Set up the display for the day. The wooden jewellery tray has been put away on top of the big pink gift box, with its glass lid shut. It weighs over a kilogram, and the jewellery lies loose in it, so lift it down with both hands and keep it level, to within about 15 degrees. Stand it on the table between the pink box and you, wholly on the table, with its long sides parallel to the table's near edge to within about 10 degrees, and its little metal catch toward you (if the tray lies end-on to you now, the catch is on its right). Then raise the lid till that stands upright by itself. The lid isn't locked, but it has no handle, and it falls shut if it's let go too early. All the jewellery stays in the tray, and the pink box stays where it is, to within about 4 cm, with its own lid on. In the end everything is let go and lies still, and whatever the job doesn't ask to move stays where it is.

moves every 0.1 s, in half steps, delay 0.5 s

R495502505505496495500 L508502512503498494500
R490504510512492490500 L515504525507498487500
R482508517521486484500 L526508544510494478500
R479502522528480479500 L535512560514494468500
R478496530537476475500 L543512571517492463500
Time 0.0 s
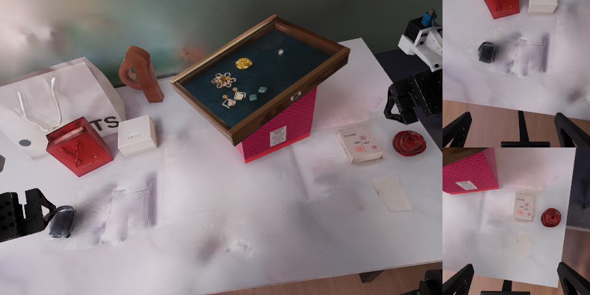C552 R568606342487589544596501526095 L397605301489588546597500523095

R478492539542476473500 L546510576520490459500
R476494540544474472500 L548506580522488457500
R477490544545474470500 L548504580522488457500
R477488546546474470500 L547504582524488458500
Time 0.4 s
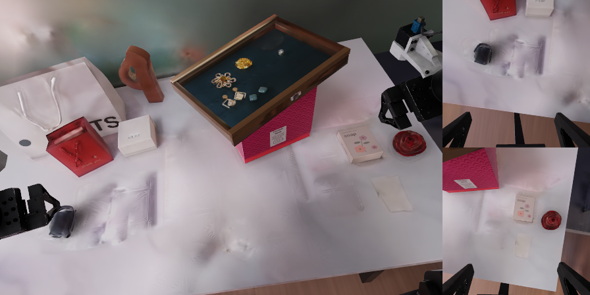C552 R566609343489588546595496531095 L398606304493587548597495524095

R476486548548476471500 L547502584525488456500
R475484546548476471500 L547500584525488456500
R475480546548474471500 L545496586525490456500
R472476548550474471500 L546496586525490456500
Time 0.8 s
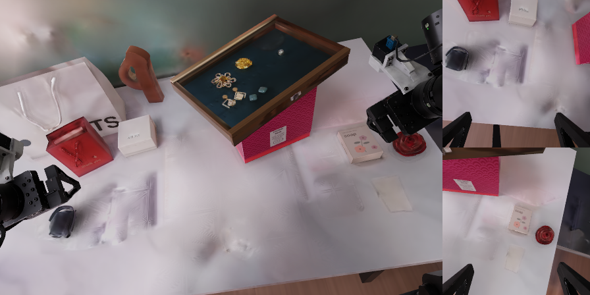C552 R562612346492582557589480542095 L405609314506584554593476527095

R472476548550474471500 L545496586527490456500
R471474545550474473500 L546494586527490456500
R469472545550474473500 L544492588527490456500
R469470543552474473500 L544488590529490457500
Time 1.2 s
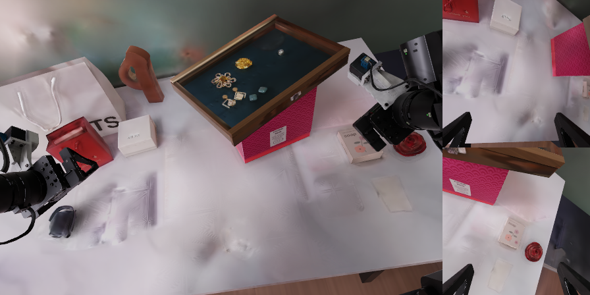C552 R558615350494572569578460549095 L411612325518577562585456530095

R465468542552472473500 L544486590529490457500
R466466540552472473500 L546484588529490457500
R464462540554472476500 L546480590529490457500
R462462539554470476500 L546480590531490457500
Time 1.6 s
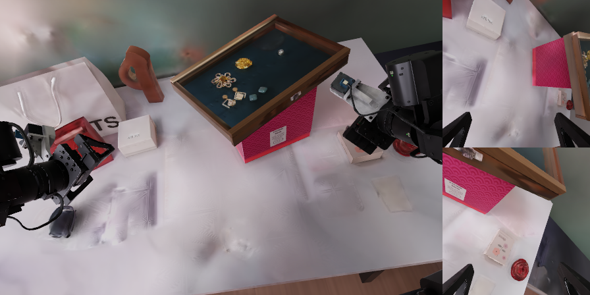C552 R554618355492560580563441551095 L418615336529566569572437530095

R458466539552470475500 L544480590531490457500
R456468538550468475500 L544478588531488457500
R454470536550468475500 L544474588531488457500
R455468532552466475500 L544472588531488457500
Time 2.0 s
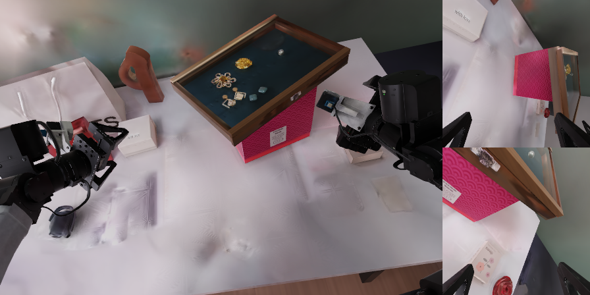C552 R550620360488547588546425546095 L425618347537553576556422527095

R457468530552466475500 L543472586532488459500
R466462520542474484500 L527472562526488470500
R470460519540478485500 L522472555524488472500
R473460515537480487500 L517468550523488474500
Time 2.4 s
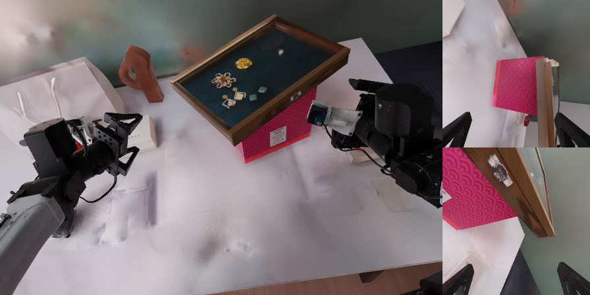C552 R546621365481532593529412537095 L432621359542538582538410523095

R475474514533480486500 L519472550523490476500
R480482510527484489500 L518478542518492479500
R482480507524486492500 L513468537519492483500
R485476505522486494500 L510458534521494486500
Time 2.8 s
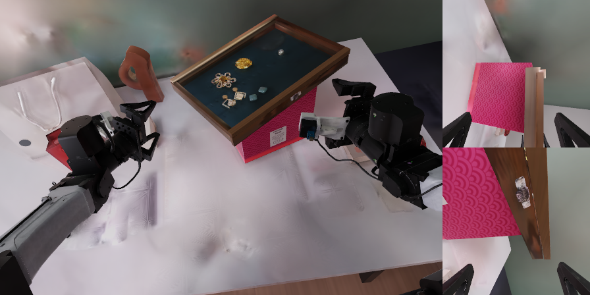C552 R541622370471520594514404525095 L439622370544524587520403516095

R487480504520488494500 L510456534521494488500
R489486504517490495500 L510462532518494489500
R487490504515490495500 L511466529516494489500
R489492504513490494500 L511468527516496491500
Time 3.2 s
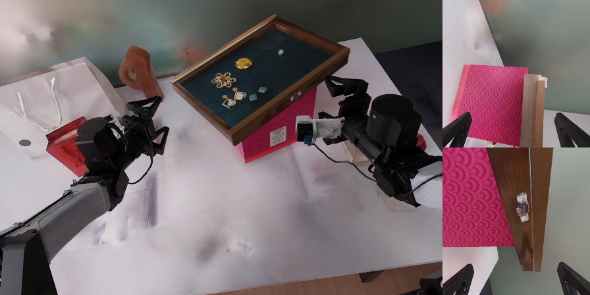C552 R538621372465512593505401515095 L443624375543516589509401513095

R491490502513492494500 L509468526516496491500
R492488500513494498500 L506468523514496492500
R494488501510494500500 L503468517513496494500
R496490499508496500500 L502468513511498496500
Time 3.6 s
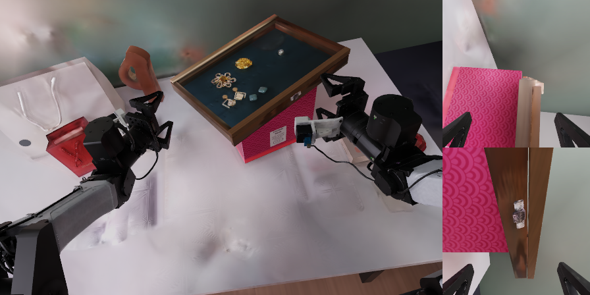C552 R536620373461507592501400509095 L444623379542510590504401509095

R496492499506496501500 L502470513511498498500
R496492499506496501500 L502472513511498498500
R498496500 L502474511510498500500
L502478509508498500500
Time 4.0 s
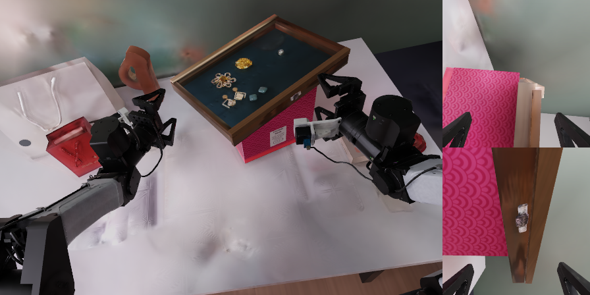C552 R536620374459505591499400505095 L445623381541507591500400508095

L501488504
L499494504
L500500502
hold
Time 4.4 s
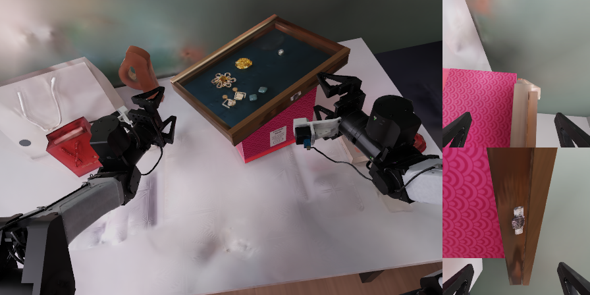C552 R535619374457503590499400503095 L445622382540505591499400506095

hold
hold
hold
R488500508 L522498504
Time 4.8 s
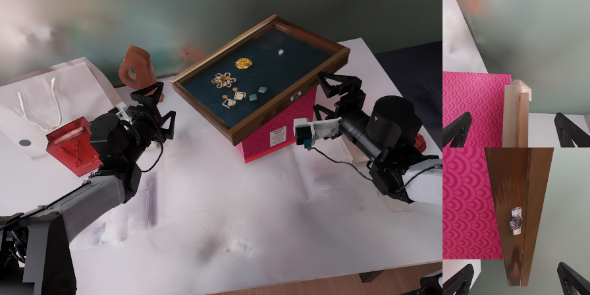C552 R535619374457501590499400501095 L446619383540502592499400503095

R481496515 L539494510
R481494517 L539496510
R478480520 L536502513
R477472522 L523510517
R479474524 L519514520494498501500
R481476523 L517514518494498501500
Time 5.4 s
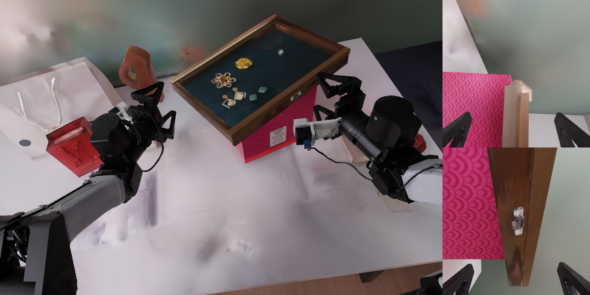C552 R535620374457503590499400502095 L447619383540501592499400502095

R486480518 L514516511494498501500
R487480516 L513516509494498501500
R487480516 L510514510494498501500
R487478516 L510514512494498501500
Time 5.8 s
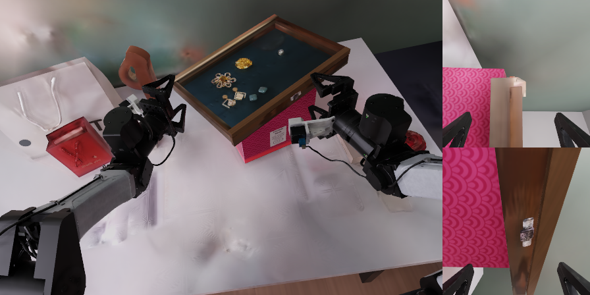C552 R532621376456504590498400503095 L454616385541499591499400500095

R486476518 L512514512494500501500
R487476516 L510516510492500500500
R489478512 L505516507492500500500
R492480509 L502516502492498500500
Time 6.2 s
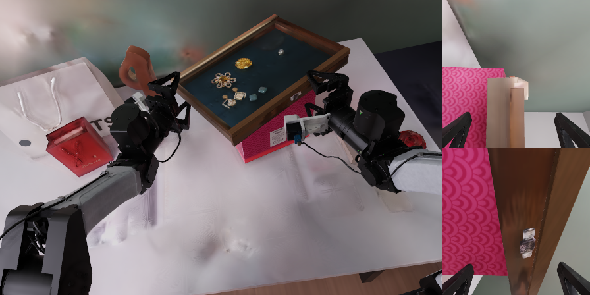C552 R530621378456504590498400504095 L456617387540499592499400499095

R495480507 L500516502494498501500
R495480507 L500516500494500501500
R493478505 L500516500494500501500
R495482505 L500514500494500501500
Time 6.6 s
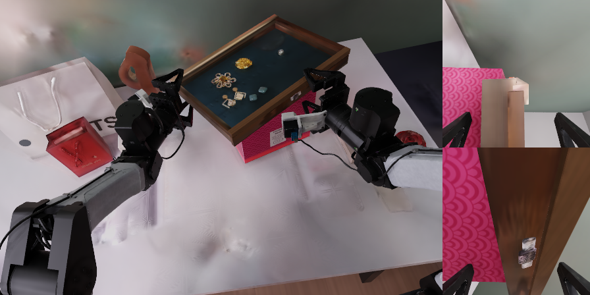C552 R529621380456504590498400504095 L458616389540499592499400499095

R498490502 L500512500
L500508500
hold
hold
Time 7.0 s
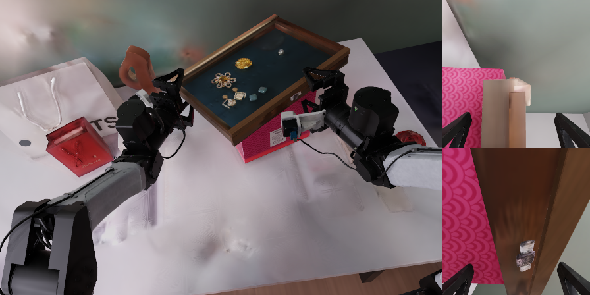C552 R529620381456503590499400503095 L458617389540500592499400500095

hold
hold
hold
hold
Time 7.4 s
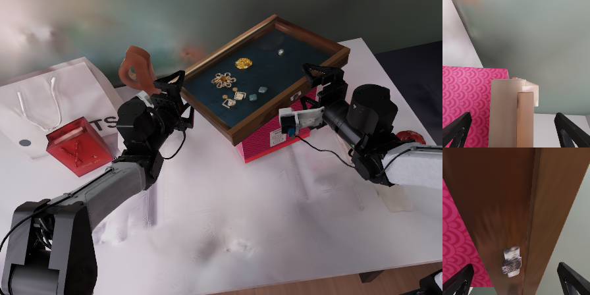C552 R528618381457502590499400501095 L458618389540502592499400503095

hold
hold
R500498500500500500460 L500500500500500500460
R500498500500500500460 L500500500500500500460
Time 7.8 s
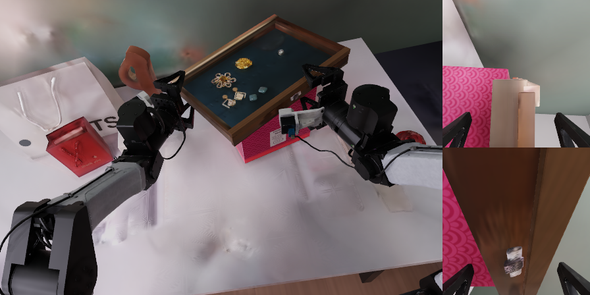C552 R528619381457502590499400502095 L458618389540502592499400503095

R500498500500500500460 L500500500500500500460
R500498500500500500460 L500500500500500500460
R500498500500500500460 L500500500500500500460
R500500500500500500460 L500502500500500500460
R500500500500500500460 L500502500500500500460
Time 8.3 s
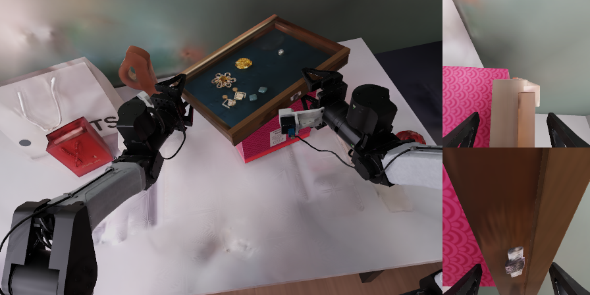C552 R528619381457503590499400502066 L458618389540502592499400503067

R500498500500500500460 L500502500500500500460
R500492500 L500494500
R500486500 L500488500
R500470500 L500472500
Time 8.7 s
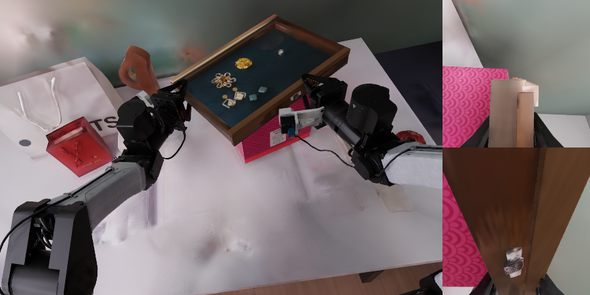C552 R528618381457502590499400502041 L458618389540502592499400502041

R500456500 L500458500
R500440498 L500438498
R501426496 L501422496
R499420496507500503490 L499412494506500503490
R499414494509498504490 L498402491509500504490
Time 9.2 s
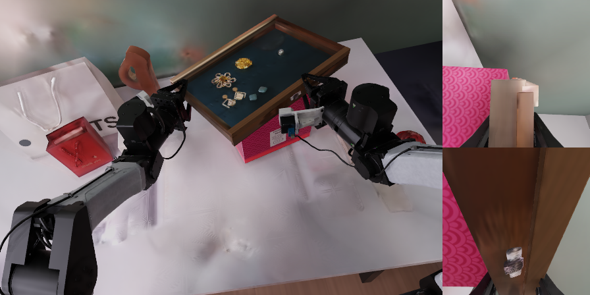C552 R528618381457503590498400503041 L458618389540502592499400503041

R499420494513498505490 L498406487511500504490
R497426493517498505490 L496412487515500505490
R497432493519498506490 L497414485518500503490
R497434493521498506490 L497416485520500504490
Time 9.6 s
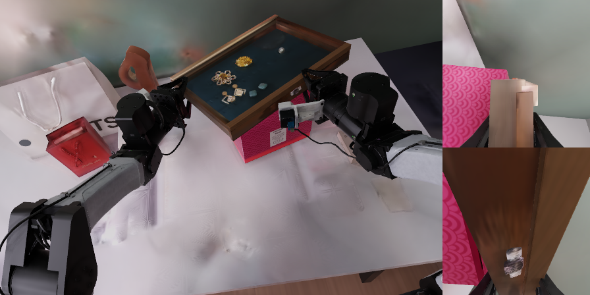C552 R529615382458509590497400508041 L459617391540506592498400508041

R497432493521498506490 L497416485520500504490
R497434493521498506490 L497416485520500504490
R497434493521498506490 L496418487520498504490
R499438496522498504490 L496424489520500504490
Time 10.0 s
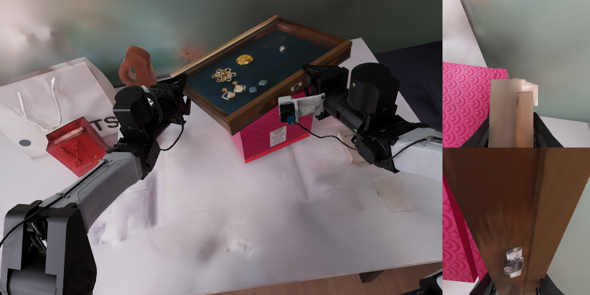C552 R529613382459512590496401512041 L459616391540509591497401511041

R500440500522498504490 L497430493520500502490
R500442502522500502490 L499436496520500500490
R502444502522500502490 L500438498520500500490
R502446502522500502490 L500442498520500500490
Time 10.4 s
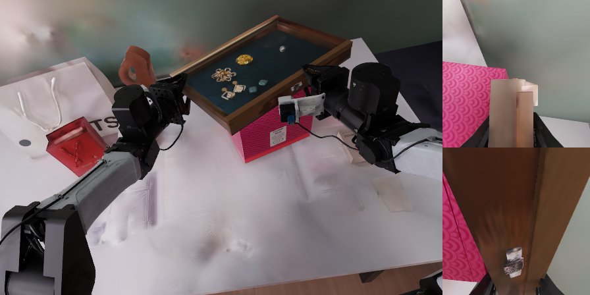C552 R529613382459512590497401512041 L459615390540510591498401512041

R502450502520500502490 L500446498518500499490
R502456502518500501490 L500456498516500499490
R502468500514500501490 L502468500513502498490
R502480500510500500490 L502484500509502498490
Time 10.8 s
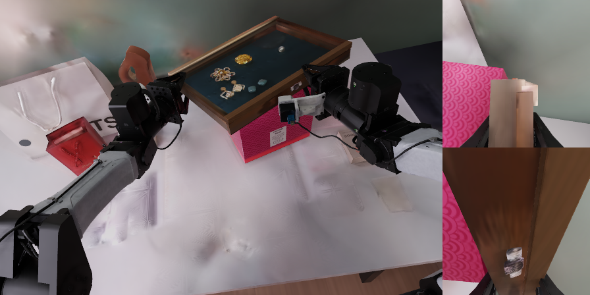C552 R528612381458512590498401513041 L458613390539511591500401512041

R502492500 L502496502
L502504500
R500504500 L502510500
R500506500 L502510500
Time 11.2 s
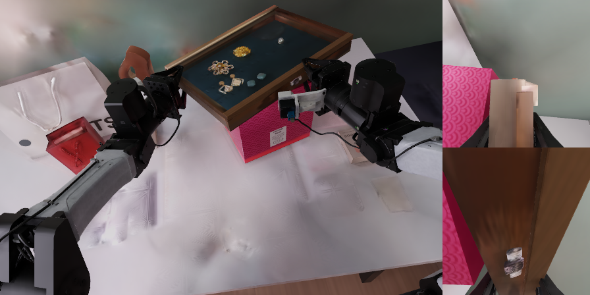C552 R528607381458506590499400507041 L458607390539506592500400507041

R500506500 L502512500
R500506500 L502510500
R498506500 L504510501
R498506500 L504510501
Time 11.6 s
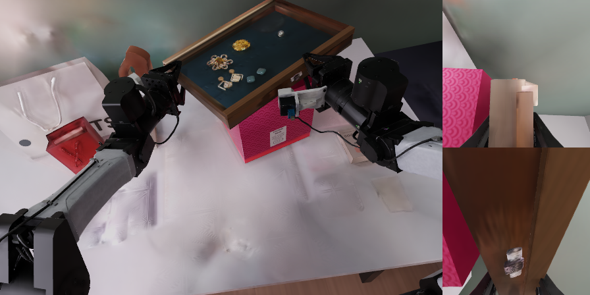C552 R528605381458503591499400503041 L458605390539502592500400503041

R498506500 L504510501
R500506500 L502510500
R498506500 L502510500
R497506485 L502510492
R493506472 L499510485498506500490
R490506447 L495512471498512500490
R484508424 L494512456496516499490
R477508408 L491506443498518502490
R474506403498500502490 L489500441498520502490
R476506414 L490502445500518502490
R476512414 L492508446498518502490
R476520414494498501490 L492516446496518501490
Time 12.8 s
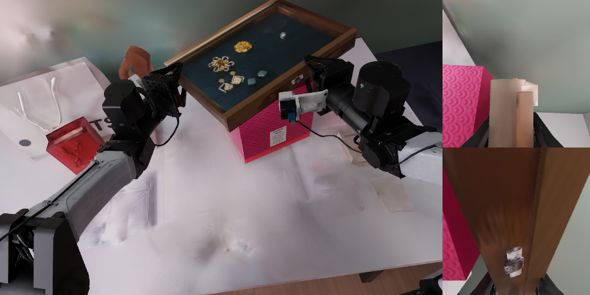C552 R528605378459503591498400502041 L459606388542502591499400503041

R477526418490498500490 L494524448491518502490
R475526418489498502490 L496526448491518502490
R474528415490498500490 L496528446491518502490
R475530420490500500490 L496530448489518502490
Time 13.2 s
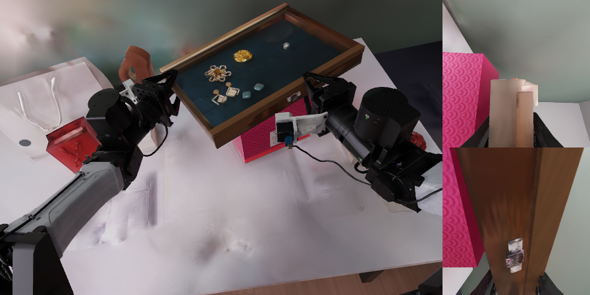C552 R525603363460500592498400499041 L457603380550500587499400501041

R475532418490500500490 L498532447489518502490
R475532418490500500490 L500534447489520502490
R476534424488498500490 L499538451487518502490
R474534422488498498490 L502540449487518502490
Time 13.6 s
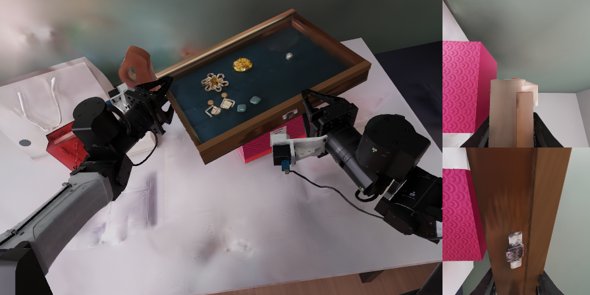C552 R522602350461499592498400498041 L456602373557499582499400499041

R473534419488498498490 L502542447485518501490
R475536428488498498490 L503544454485516501490
R476536426490498498490 L505544452485518501490
R476536424490500498490 L503544452485518501490
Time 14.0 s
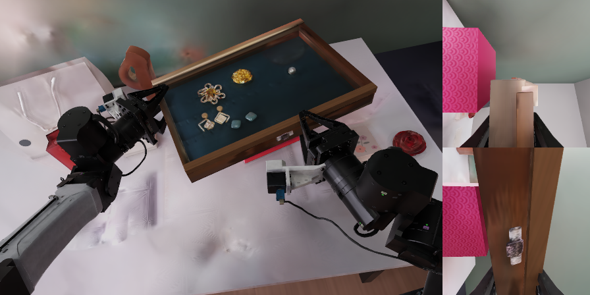C552 R519601337462498592498400497041 L455601365564497576499400498041

R477536428490500498490 L503546454485516501490
R474536426492500498490 L506546450485518501490
R470538423493502497490 L506548448485520501490
R470538425494502497490 L506548448485520501490
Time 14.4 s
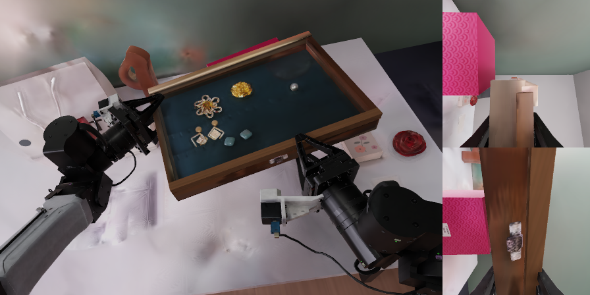C552 R516601324461498592498400497041 L454600357571497571499400498041

R473560438494500497490 L506570456487516502490
R477582453494500497490 L507592465487514502490
R481594464 L506604471485510501490
R485608473494500499490 L508618479485510503490
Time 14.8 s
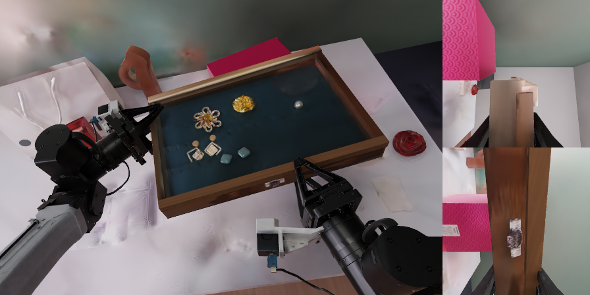C552 R514601313462498592498400498041 L455600350576498565498400498041

R488616479494498501490 L511626486485510503490
R491616484494498501490 L512626490485510503490
R492620488492498500490 L512630490483508503490
R492618488492496500490 L512630490483508503490
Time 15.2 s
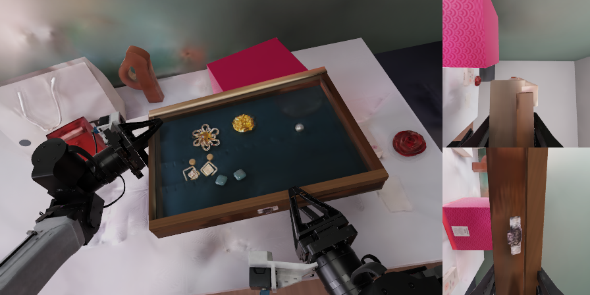C552 R511606303462499593498400499041 L454605344580498560498400499041

R494616491492496500490 L510628490483508503490
R496622491492494500490 L512632488483506503490
R497622493491494502490 L513634486483506505490
R499618494491494502490 L513630486483506505490
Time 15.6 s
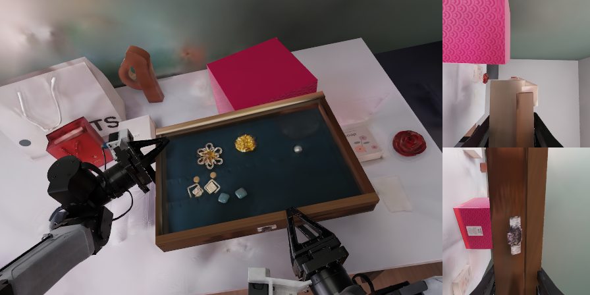C552 R510618301464500593499400500041 L454618343581500559499400501041

R499616494491494502490 L513628486483506505490
R501608494492492500490 L513622484483504503490
R501602494492492500490 L512618482483504503490
R503582494492492500490 L512596482484504501490
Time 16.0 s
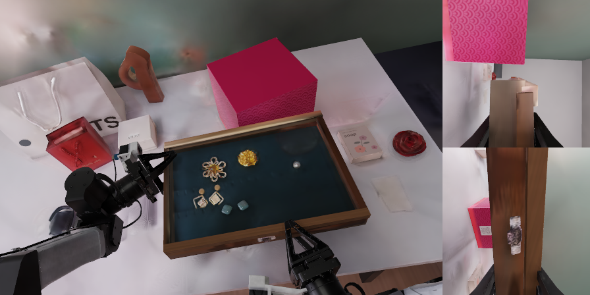C552 R509631301465502594500400502041 L454631343581502558500400503041

R503572494494492499490 L512588480484504501490
R503568494494492499490 L512582480484502501490
R503568494494492499490 L512584480484502501490
R505564495494490499490 L512578478484502501490
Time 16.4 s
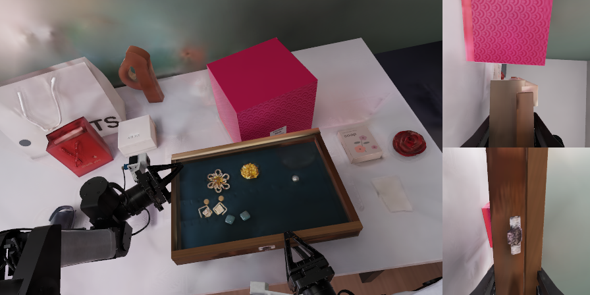C552 R509643301466503594502400504041 L454643344582504558502400504041

R505556495494490499490 L514572478484502501490
R507554495494490499490 L514570478484502501490
R507552495494492499490 L514568478484504501490
R507552495494492499490 L514570478484504501490
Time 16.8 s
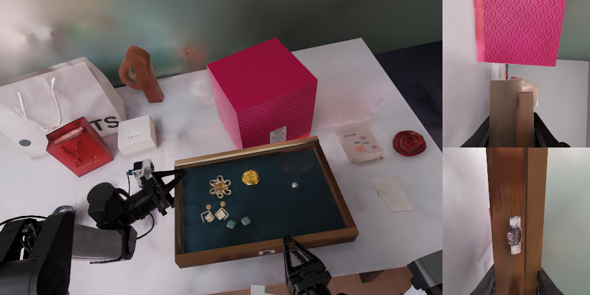C552 R509650300466503594503400505041 L454650344582505557502400505041

R507554495494492499490 L514570478484504501490
R507548495494492499490 L514564478484504501490
R507542495494492499490 L514558478484504501490
R507536495494492499490 L514554478484504501490
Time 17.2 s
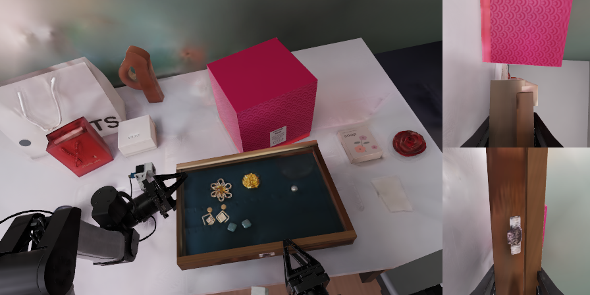C552 R509653300466503594503400505041 L454653344582505558503400505041

R507536495494492497490 L514552478484504501490
R507536495494492497490 L514552478484504501490
R507536495494492499490 L514550478484504501490
R505532495494492499490 L514546480485504501490
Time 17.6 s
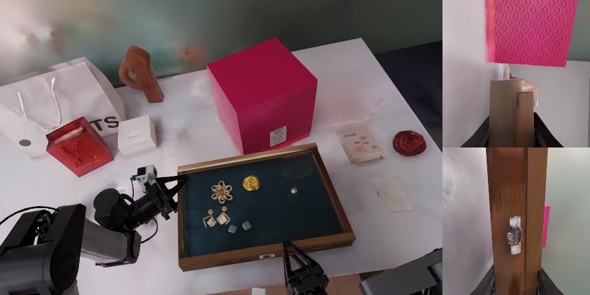C552 R509656300466504594503400505041 L454656344582505558503400505041

R505524497496494499490 L514536482487504502490
R505516497 L513526484490506500490
R504510499 L513518486490506500490
R502504498 L512512490492506498490
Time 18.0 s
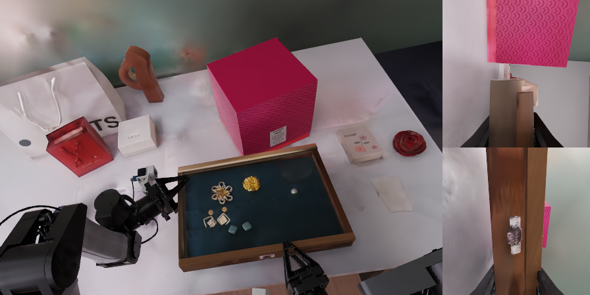C552 R509657300465504594503400505041 L454657343581505558502400506041

L512508490492506498490
L510506492494506499490
L510506492494506499490
L510506492494506499490
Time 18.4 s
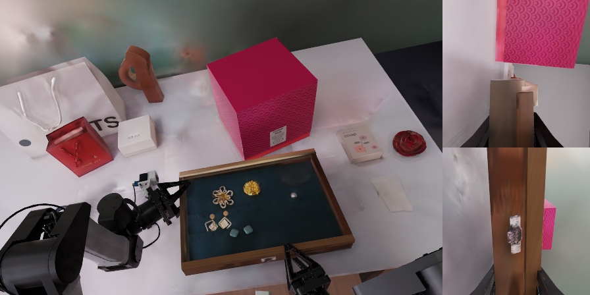C552 R509660300462506592504400508041 L454661342581508559503400508041

L510504492494506499490
L510504492494506499490
L510504492494506497490
L510504492494506497490
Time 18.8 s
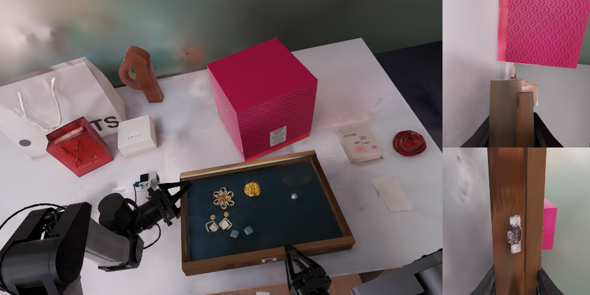C552 R510660300462506592504400509041 L454661342581508558504400509041

L510504492494506497490
L510504492494506497490
L510504492494506497490
R501496504497502493526 L514504492495506507526
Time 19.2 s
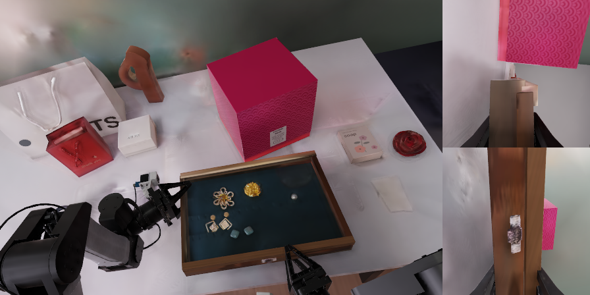C552 R510661300461507592504400509041 L454662342581509558504401509041

R501496506491502492527 L516506493495506515526
R500498510483502491524 L518508493497506526523
R517512519483508484500 L497500506498498530500
R532530526482512476500 L481498513501492537500
R535536529480514476500 L478512518500490543500
R535530531480516478500 L473520521497486546500
R532524533479514480500 L467520524497484548500
R530514532481514482500 L454512526500484551500
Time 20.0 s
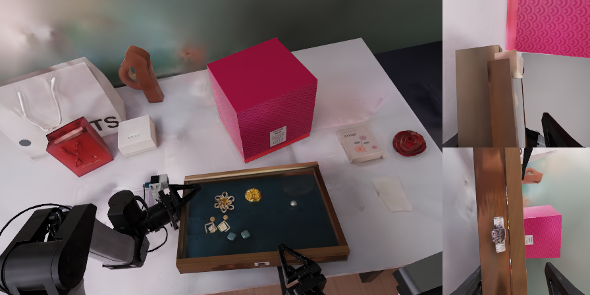C552 R505659297454515588506402520067 L460665339584516552513401510066

R528508532481512482500 L444504526502484551500
R527502530483512482500 L430496527503482539500
R527502528483512481500 L415492526501482527500
R530502522494512480500 L406488525499480514500
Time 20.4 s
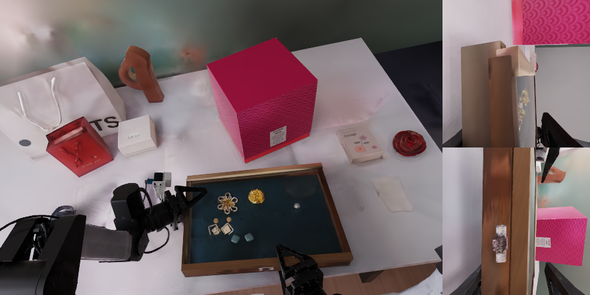C552 R505665298454533583499407537067 L462667337582530549531405506066

R535502519504512480500 L395486525496478509500
R538498513512512482500 L394478520495480507500
R540492514518514483500 L399472517495480505500
R537486509521514486500 L408464513493482505500
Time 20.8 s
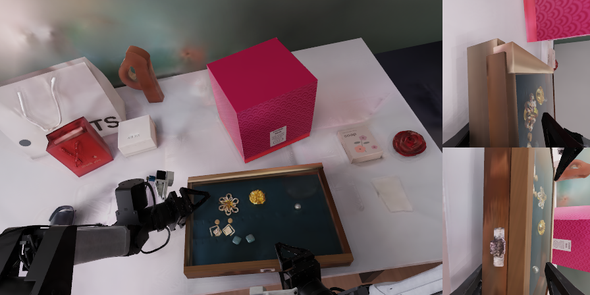C552 R505668298455549575496416554067 L461670336576544548549413503066

R548496507522514482500 L416474500487484502500
R558506517521516476500 L432492495482484501500
R561506520525516474500 L436496492478484500500
R559504522529516475500 L440496493478482500500
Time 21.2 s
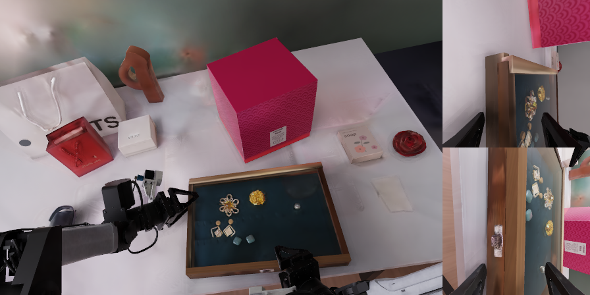C552 R504670296456557569495421561067 L452669338574545550552415500066

R559506524530514473500 L444492495480482500500
R558504525536516472500 L447494498480480500500
R558500527540518473500 L454500497480480500500
R556498527542516473500 L453504499480480500500
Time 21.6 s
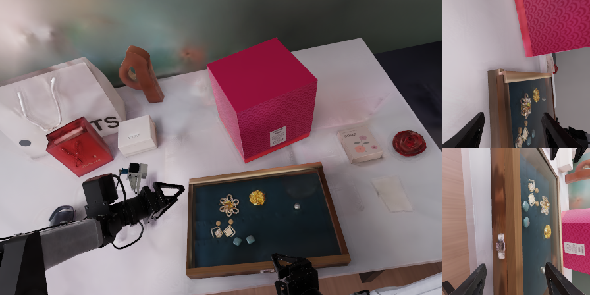C552 R503667292453556569499422563067 L445663339574543552553415496066

R559494530544516474500 L453504499480480500500
R559488532546516474500 L453504501482480501500
R557486531548516475500 L461504501482482501500
R554486537543514476500 L476508495484486501500
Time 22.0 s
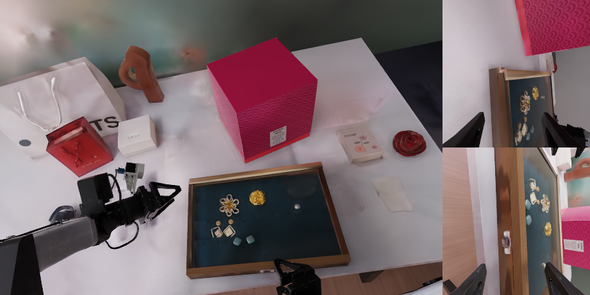C552 R503668289454554570500421561067 L444662338574544551553415496066

R555484543541512477500 L491512494486490499500
R552482545537508477500 L495512493490494500500
R547482542535506476500 L497510495494496499500
R545484541536504474500 L499506496
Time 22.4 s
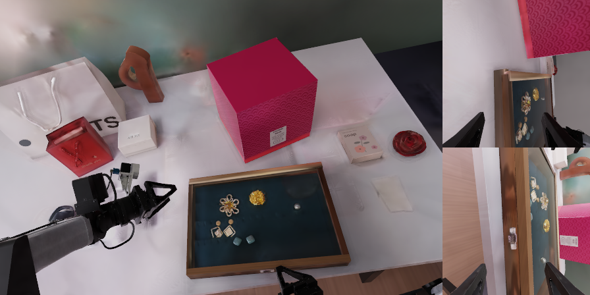C552 R504669286457551575501417556067 L440661339572545553553415499066

R543484541536504474500 L500504498
R540486536531504475500 L501504496
R537490532527504477500 L503504496
R530490526522502482500 L502504498
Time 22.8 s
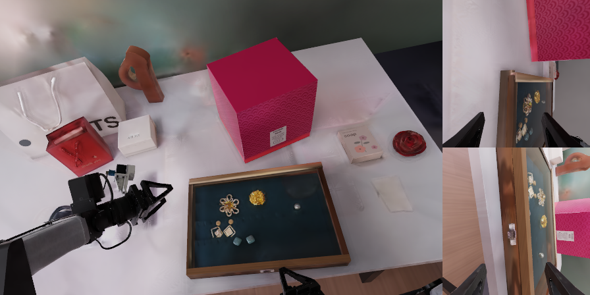C552 R505669286460548578503416554067 L438662339569548554553416507066

R523492519515502487500
R516494513510500490500
R511498506505500493500
R506500503
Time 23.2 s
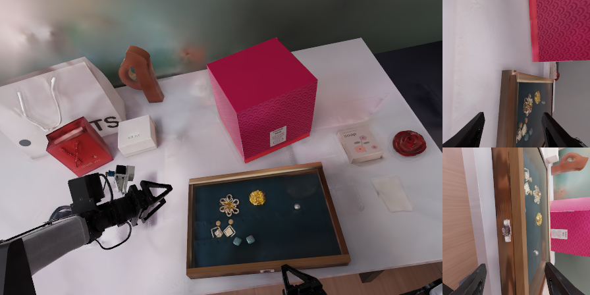C552 R507668287462544581500412548067 L438662339569548554553415508066

hold
hold
hold
hold
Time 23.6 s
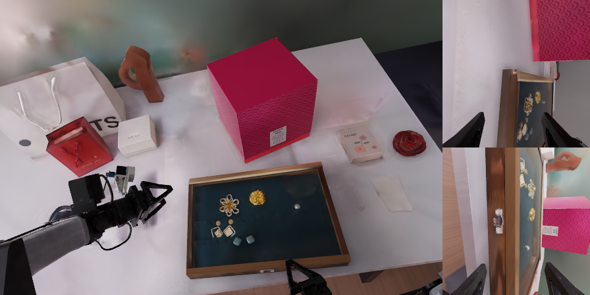C552 R510666290465540585496409541067 L438662338569548554553415508066

R482506517498506502500
R469510535498510502500
R468510541498508502500
R470506531
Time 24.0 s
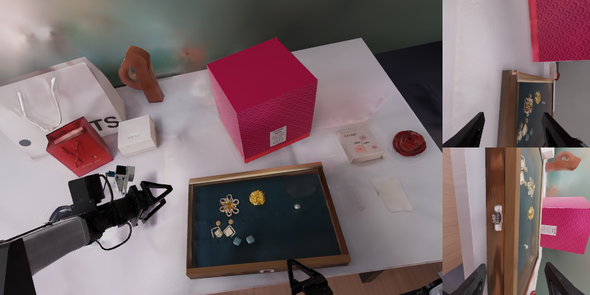C552 R511666290466539585494408540067 L438662339569548554553415508066

R475498512497496506500
R482492507497496504500
R485482501497498506500
R488476500497498507500
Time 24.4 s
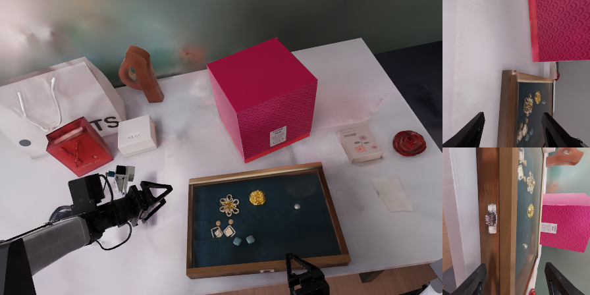C552 R510667295471539587494408539067 L438662339569548554553415508066

R490470500497500507500
R492468500497500506500
R491464502
R489460502
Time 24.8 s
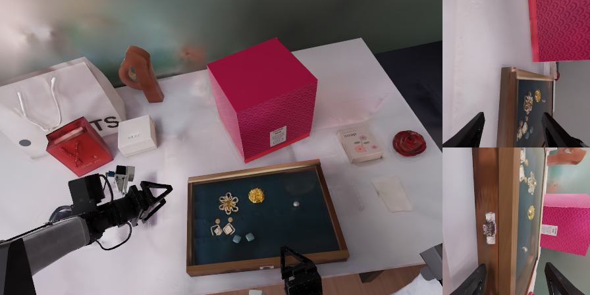C552 R508667298471539587493408539067 L438662339569548554553415508066

R487452504
R487442506
R488430510
R487420514501502506500
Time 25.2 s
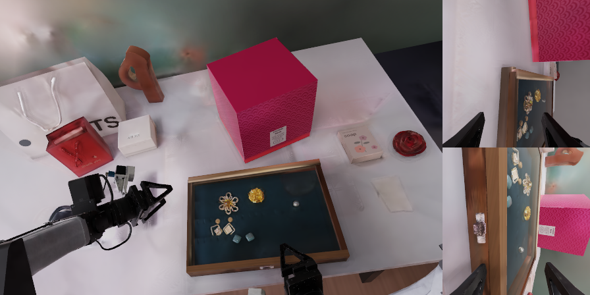C552 R508664298470540587494408540067 L438662339569548554553415508066

R486406522503502507500
R486398528503500507500
R484386540503500507500
R485378548503500507500
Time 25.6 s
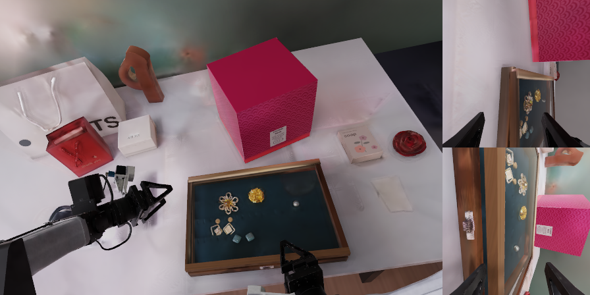C552 R508660298470542586493409541067 L438662339569548554553415508066

R482374564
R480376573
R477382587501494504500
R472384594501492506500
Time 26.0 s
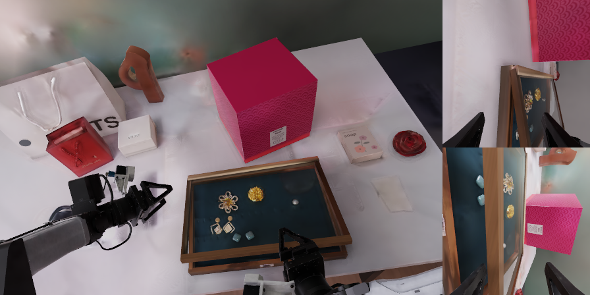C552 R508649302471542586493409542067 L438662339569548554553415508066

R466396589502488509500
R460406580504486513500
R457414573503484515500
R455418575503486517500
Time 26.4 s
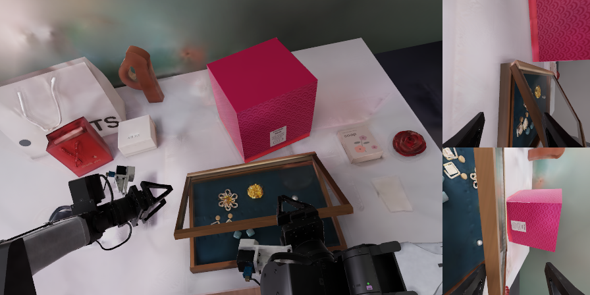C552 R509634313474542587494409542067 L438662339569548554553415508066

R454422581505486517500
R454426581505486517500
R453430583506486520500
R455432585506486520500
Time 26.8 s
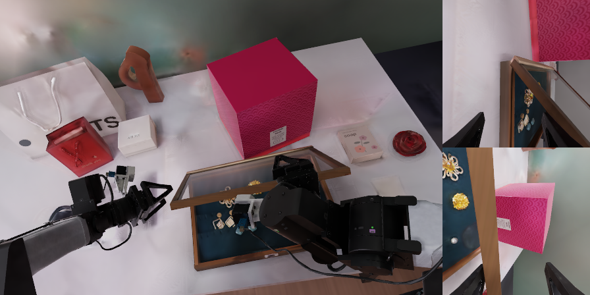C552 R509624328478544587491410543067 L438662339569548554553415508066

R455438585508486520500
R455444587508486520500
R454448589508486520500
R456452581508486520500
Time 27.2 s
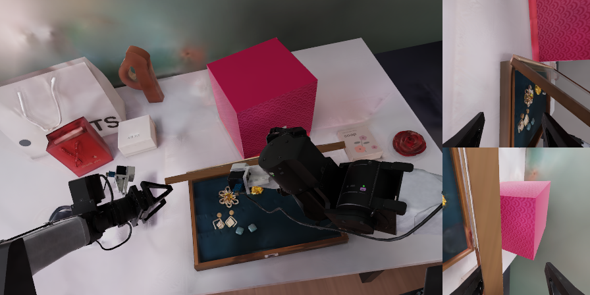C552 R509619341478546586490411545067 L438662339569548554553415508066

R456454569511486518500
R458456549511486518500
R460458539511486518500
R461458521511488518500
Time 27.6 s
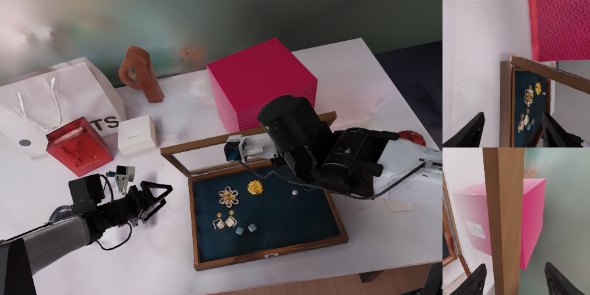C552 R508616355478547586491412546067 L438662339569548554553415508066

R464458509509488518500
R466458477509488516500
R471460452509490516500
R476456426509490516500
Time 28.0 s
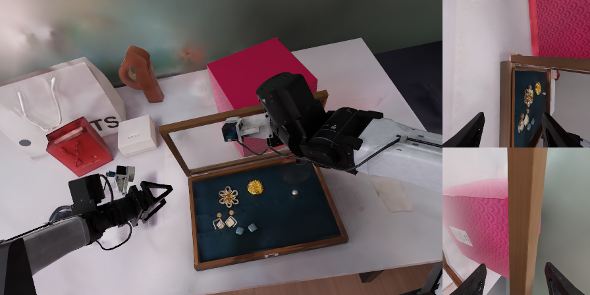C552 R507616364477547585491412546067 L438662339569548554553415508066

R482452413509492518500
R489450420507496518500
R495460444505500515500
R496454436504500513500
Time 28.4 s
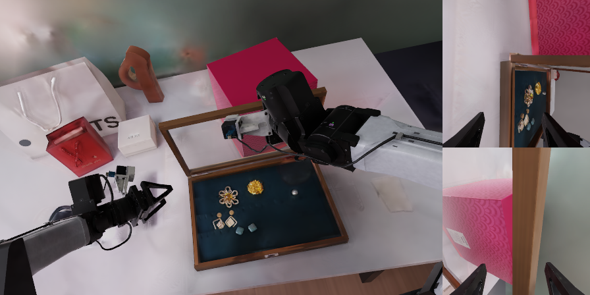C552 R506616365476547585491412546067 L438662339569548554553415508066

R499442422502500511500
R496446434502500513500
R499450463501502515500
R498460491503504515500
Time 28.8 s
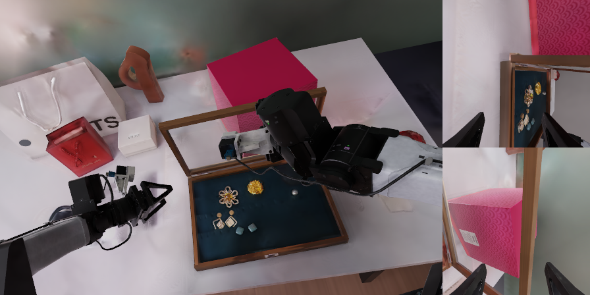C552 R504612352472544585491410543067 L438662339569548554553415508066

R493466497503500515500
R490466500503498515500
R486464499503498517500
R486466499503498515500
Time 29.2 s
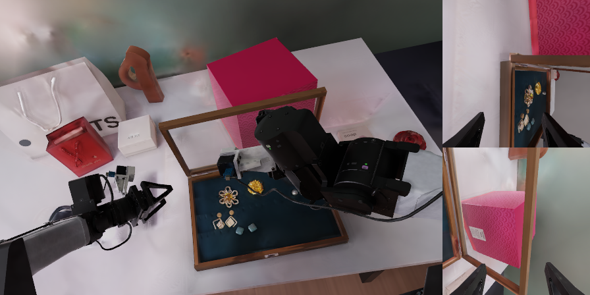C552 R504609342472544585490410543067 L438662339569548554553415508066

R488472498504498513500
R491486496502496509500
R493492497501496506500
R493496497
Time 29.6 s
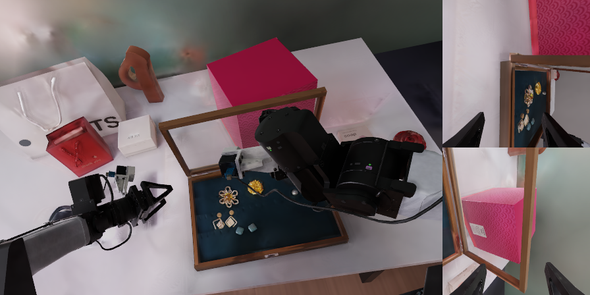C552 R505608342474544586491410543067 L438662339569548554553415508066

R494502497
R496504497
R498504498
R500506500
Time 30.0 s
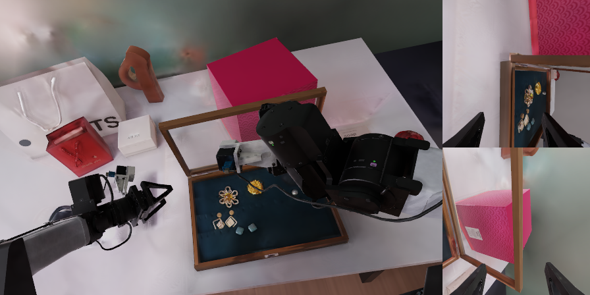C552 R505604342472541587495409542067 L438662339569548554553415508066

R500504500
R500506500
R502506500
R502504500
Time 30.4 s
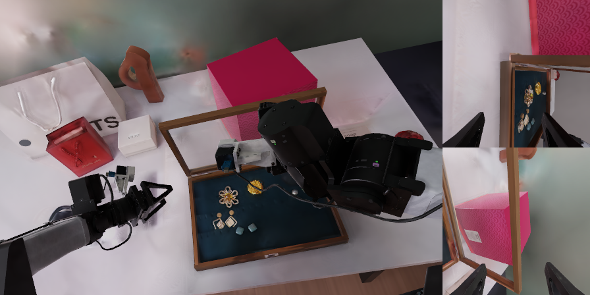C552 R504604342470540586497409541067 L438662339569548554553415508066

R502504500
R502504500
R497514524
R495522546
R488530571
R485538587
R479534577
R477520579
R476508583502494500500
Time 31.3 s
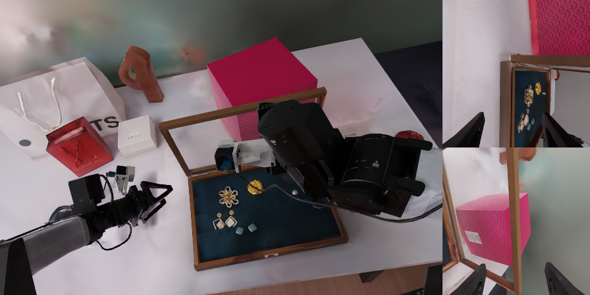C552 R503604342469540586497409541067 L438662339569548554553415508066

R479494565504496503500
R479486557506496503500
R480484551506496503500
R482486553504496503500
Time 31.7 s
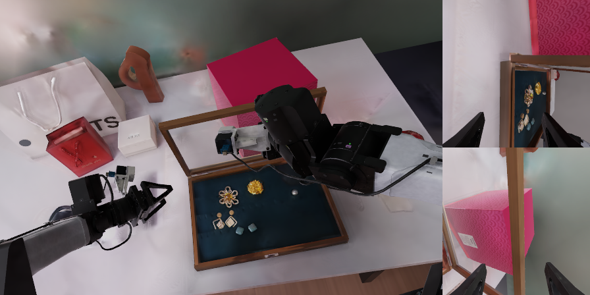C552 R503610354471543586496410543067 L438662339569548554553415508066

R485492554
R489492547
R490492539
R492492529
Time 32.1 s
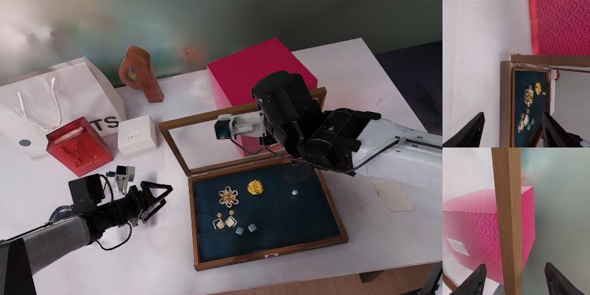C552 R502612364472543586496410543067 L438662339569548554553415508066

R494492521
R496492511
R497492504
R500492478
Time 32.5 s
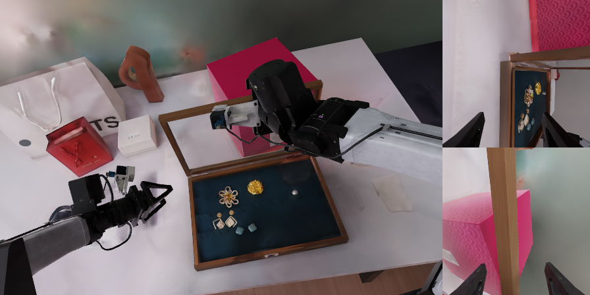C552 R500612370470542585496410543067 L438662339569548554553415508066

R507492454
R513488435
R515480434
R519482445502506500500
R522494457500508498500
R521506476499508496500
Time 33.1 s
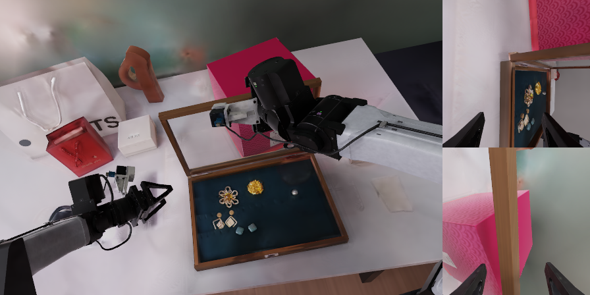C552 R499612370469543585496410543067 L438662338569548554553415508066

R520506481497508493500
R518502483497508495500
R516498481499506496500
R516494481499506496500
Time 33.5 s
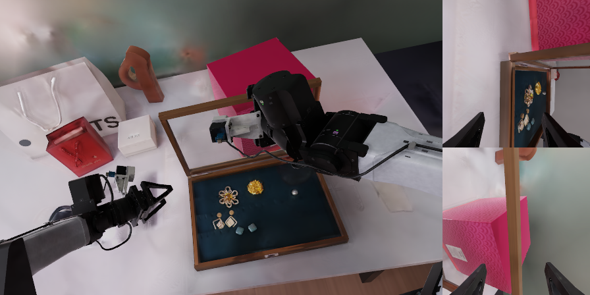C552 R499608359466540585497409541067 L438662338569548554553415508066

R516496483499506496500
R516498483499506496500
R515498485499506496500
R514498489498506498500
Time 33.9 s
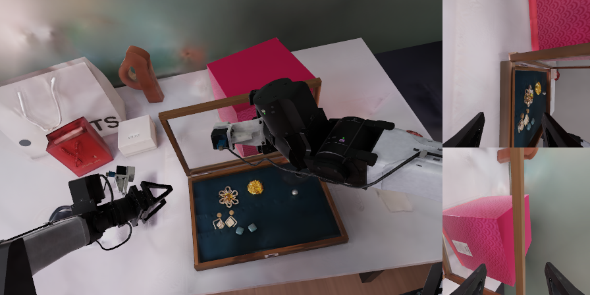C552 R500608355467540585496409542067 L438662338569548554553415508066

R513500494498506498500
R513504498499506496500
R513504498
R510502500
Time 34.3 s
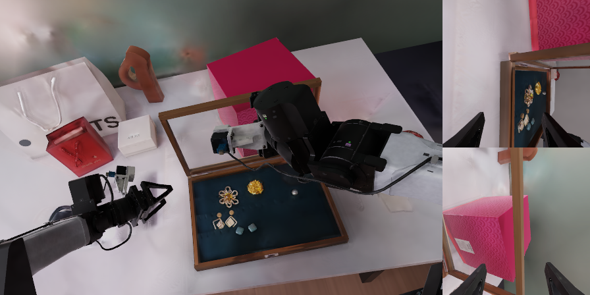C552 R501607352467540585496409541067 L438662338569548554553415508066

R510502500
R508500500
R506498499
R502498500
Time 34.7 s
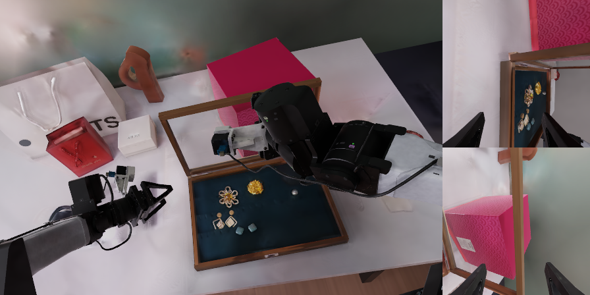C552 R501606351468541586496409542067 L438662338569548554553415508066

R500496500
R500496500
R500496500
R500496500
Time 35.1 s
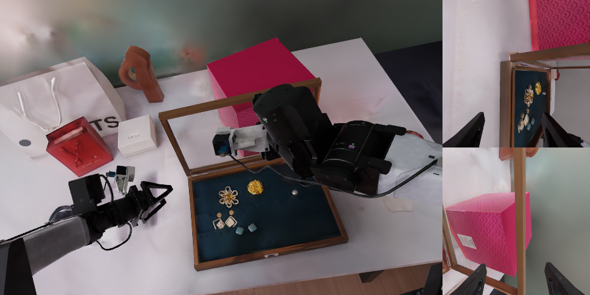C552 R502607351470542586495409542067 L438662338569548554553415508066

hold
hold
hold
hold
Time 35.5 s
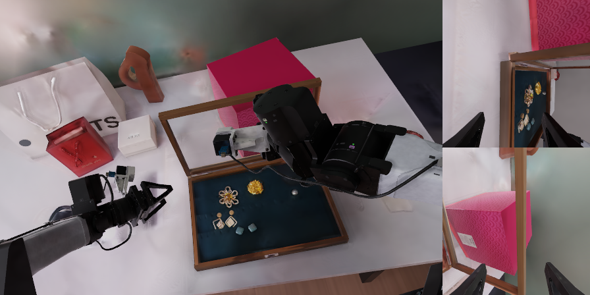C552 R503607351471542586495409542067 L438662338569548554553415508066

hold
hold
hold
hold
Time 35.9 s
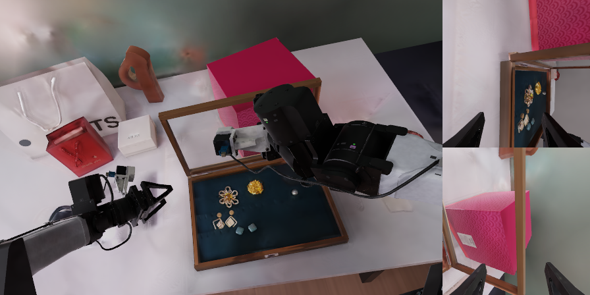C552 R503607351471541586495409542067 L438662338569548554553415508066

hold
hold
hold
hold
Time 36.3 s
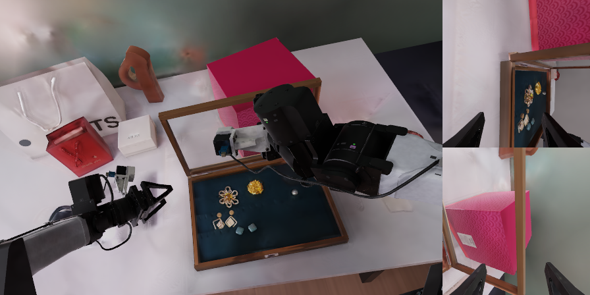C552 R503607351471541586495409542067 L438662338569548554553415508066

hold
hold
hold
hold
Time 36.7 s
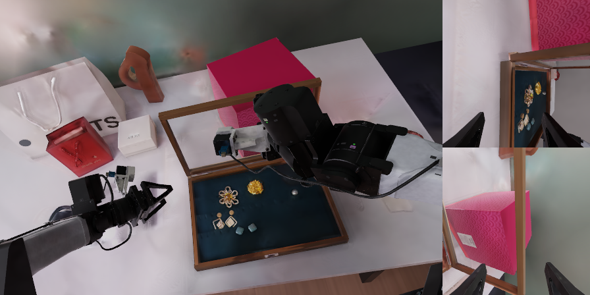C552 R503607351471541586495409542067 L438662338569548554553415508066

done
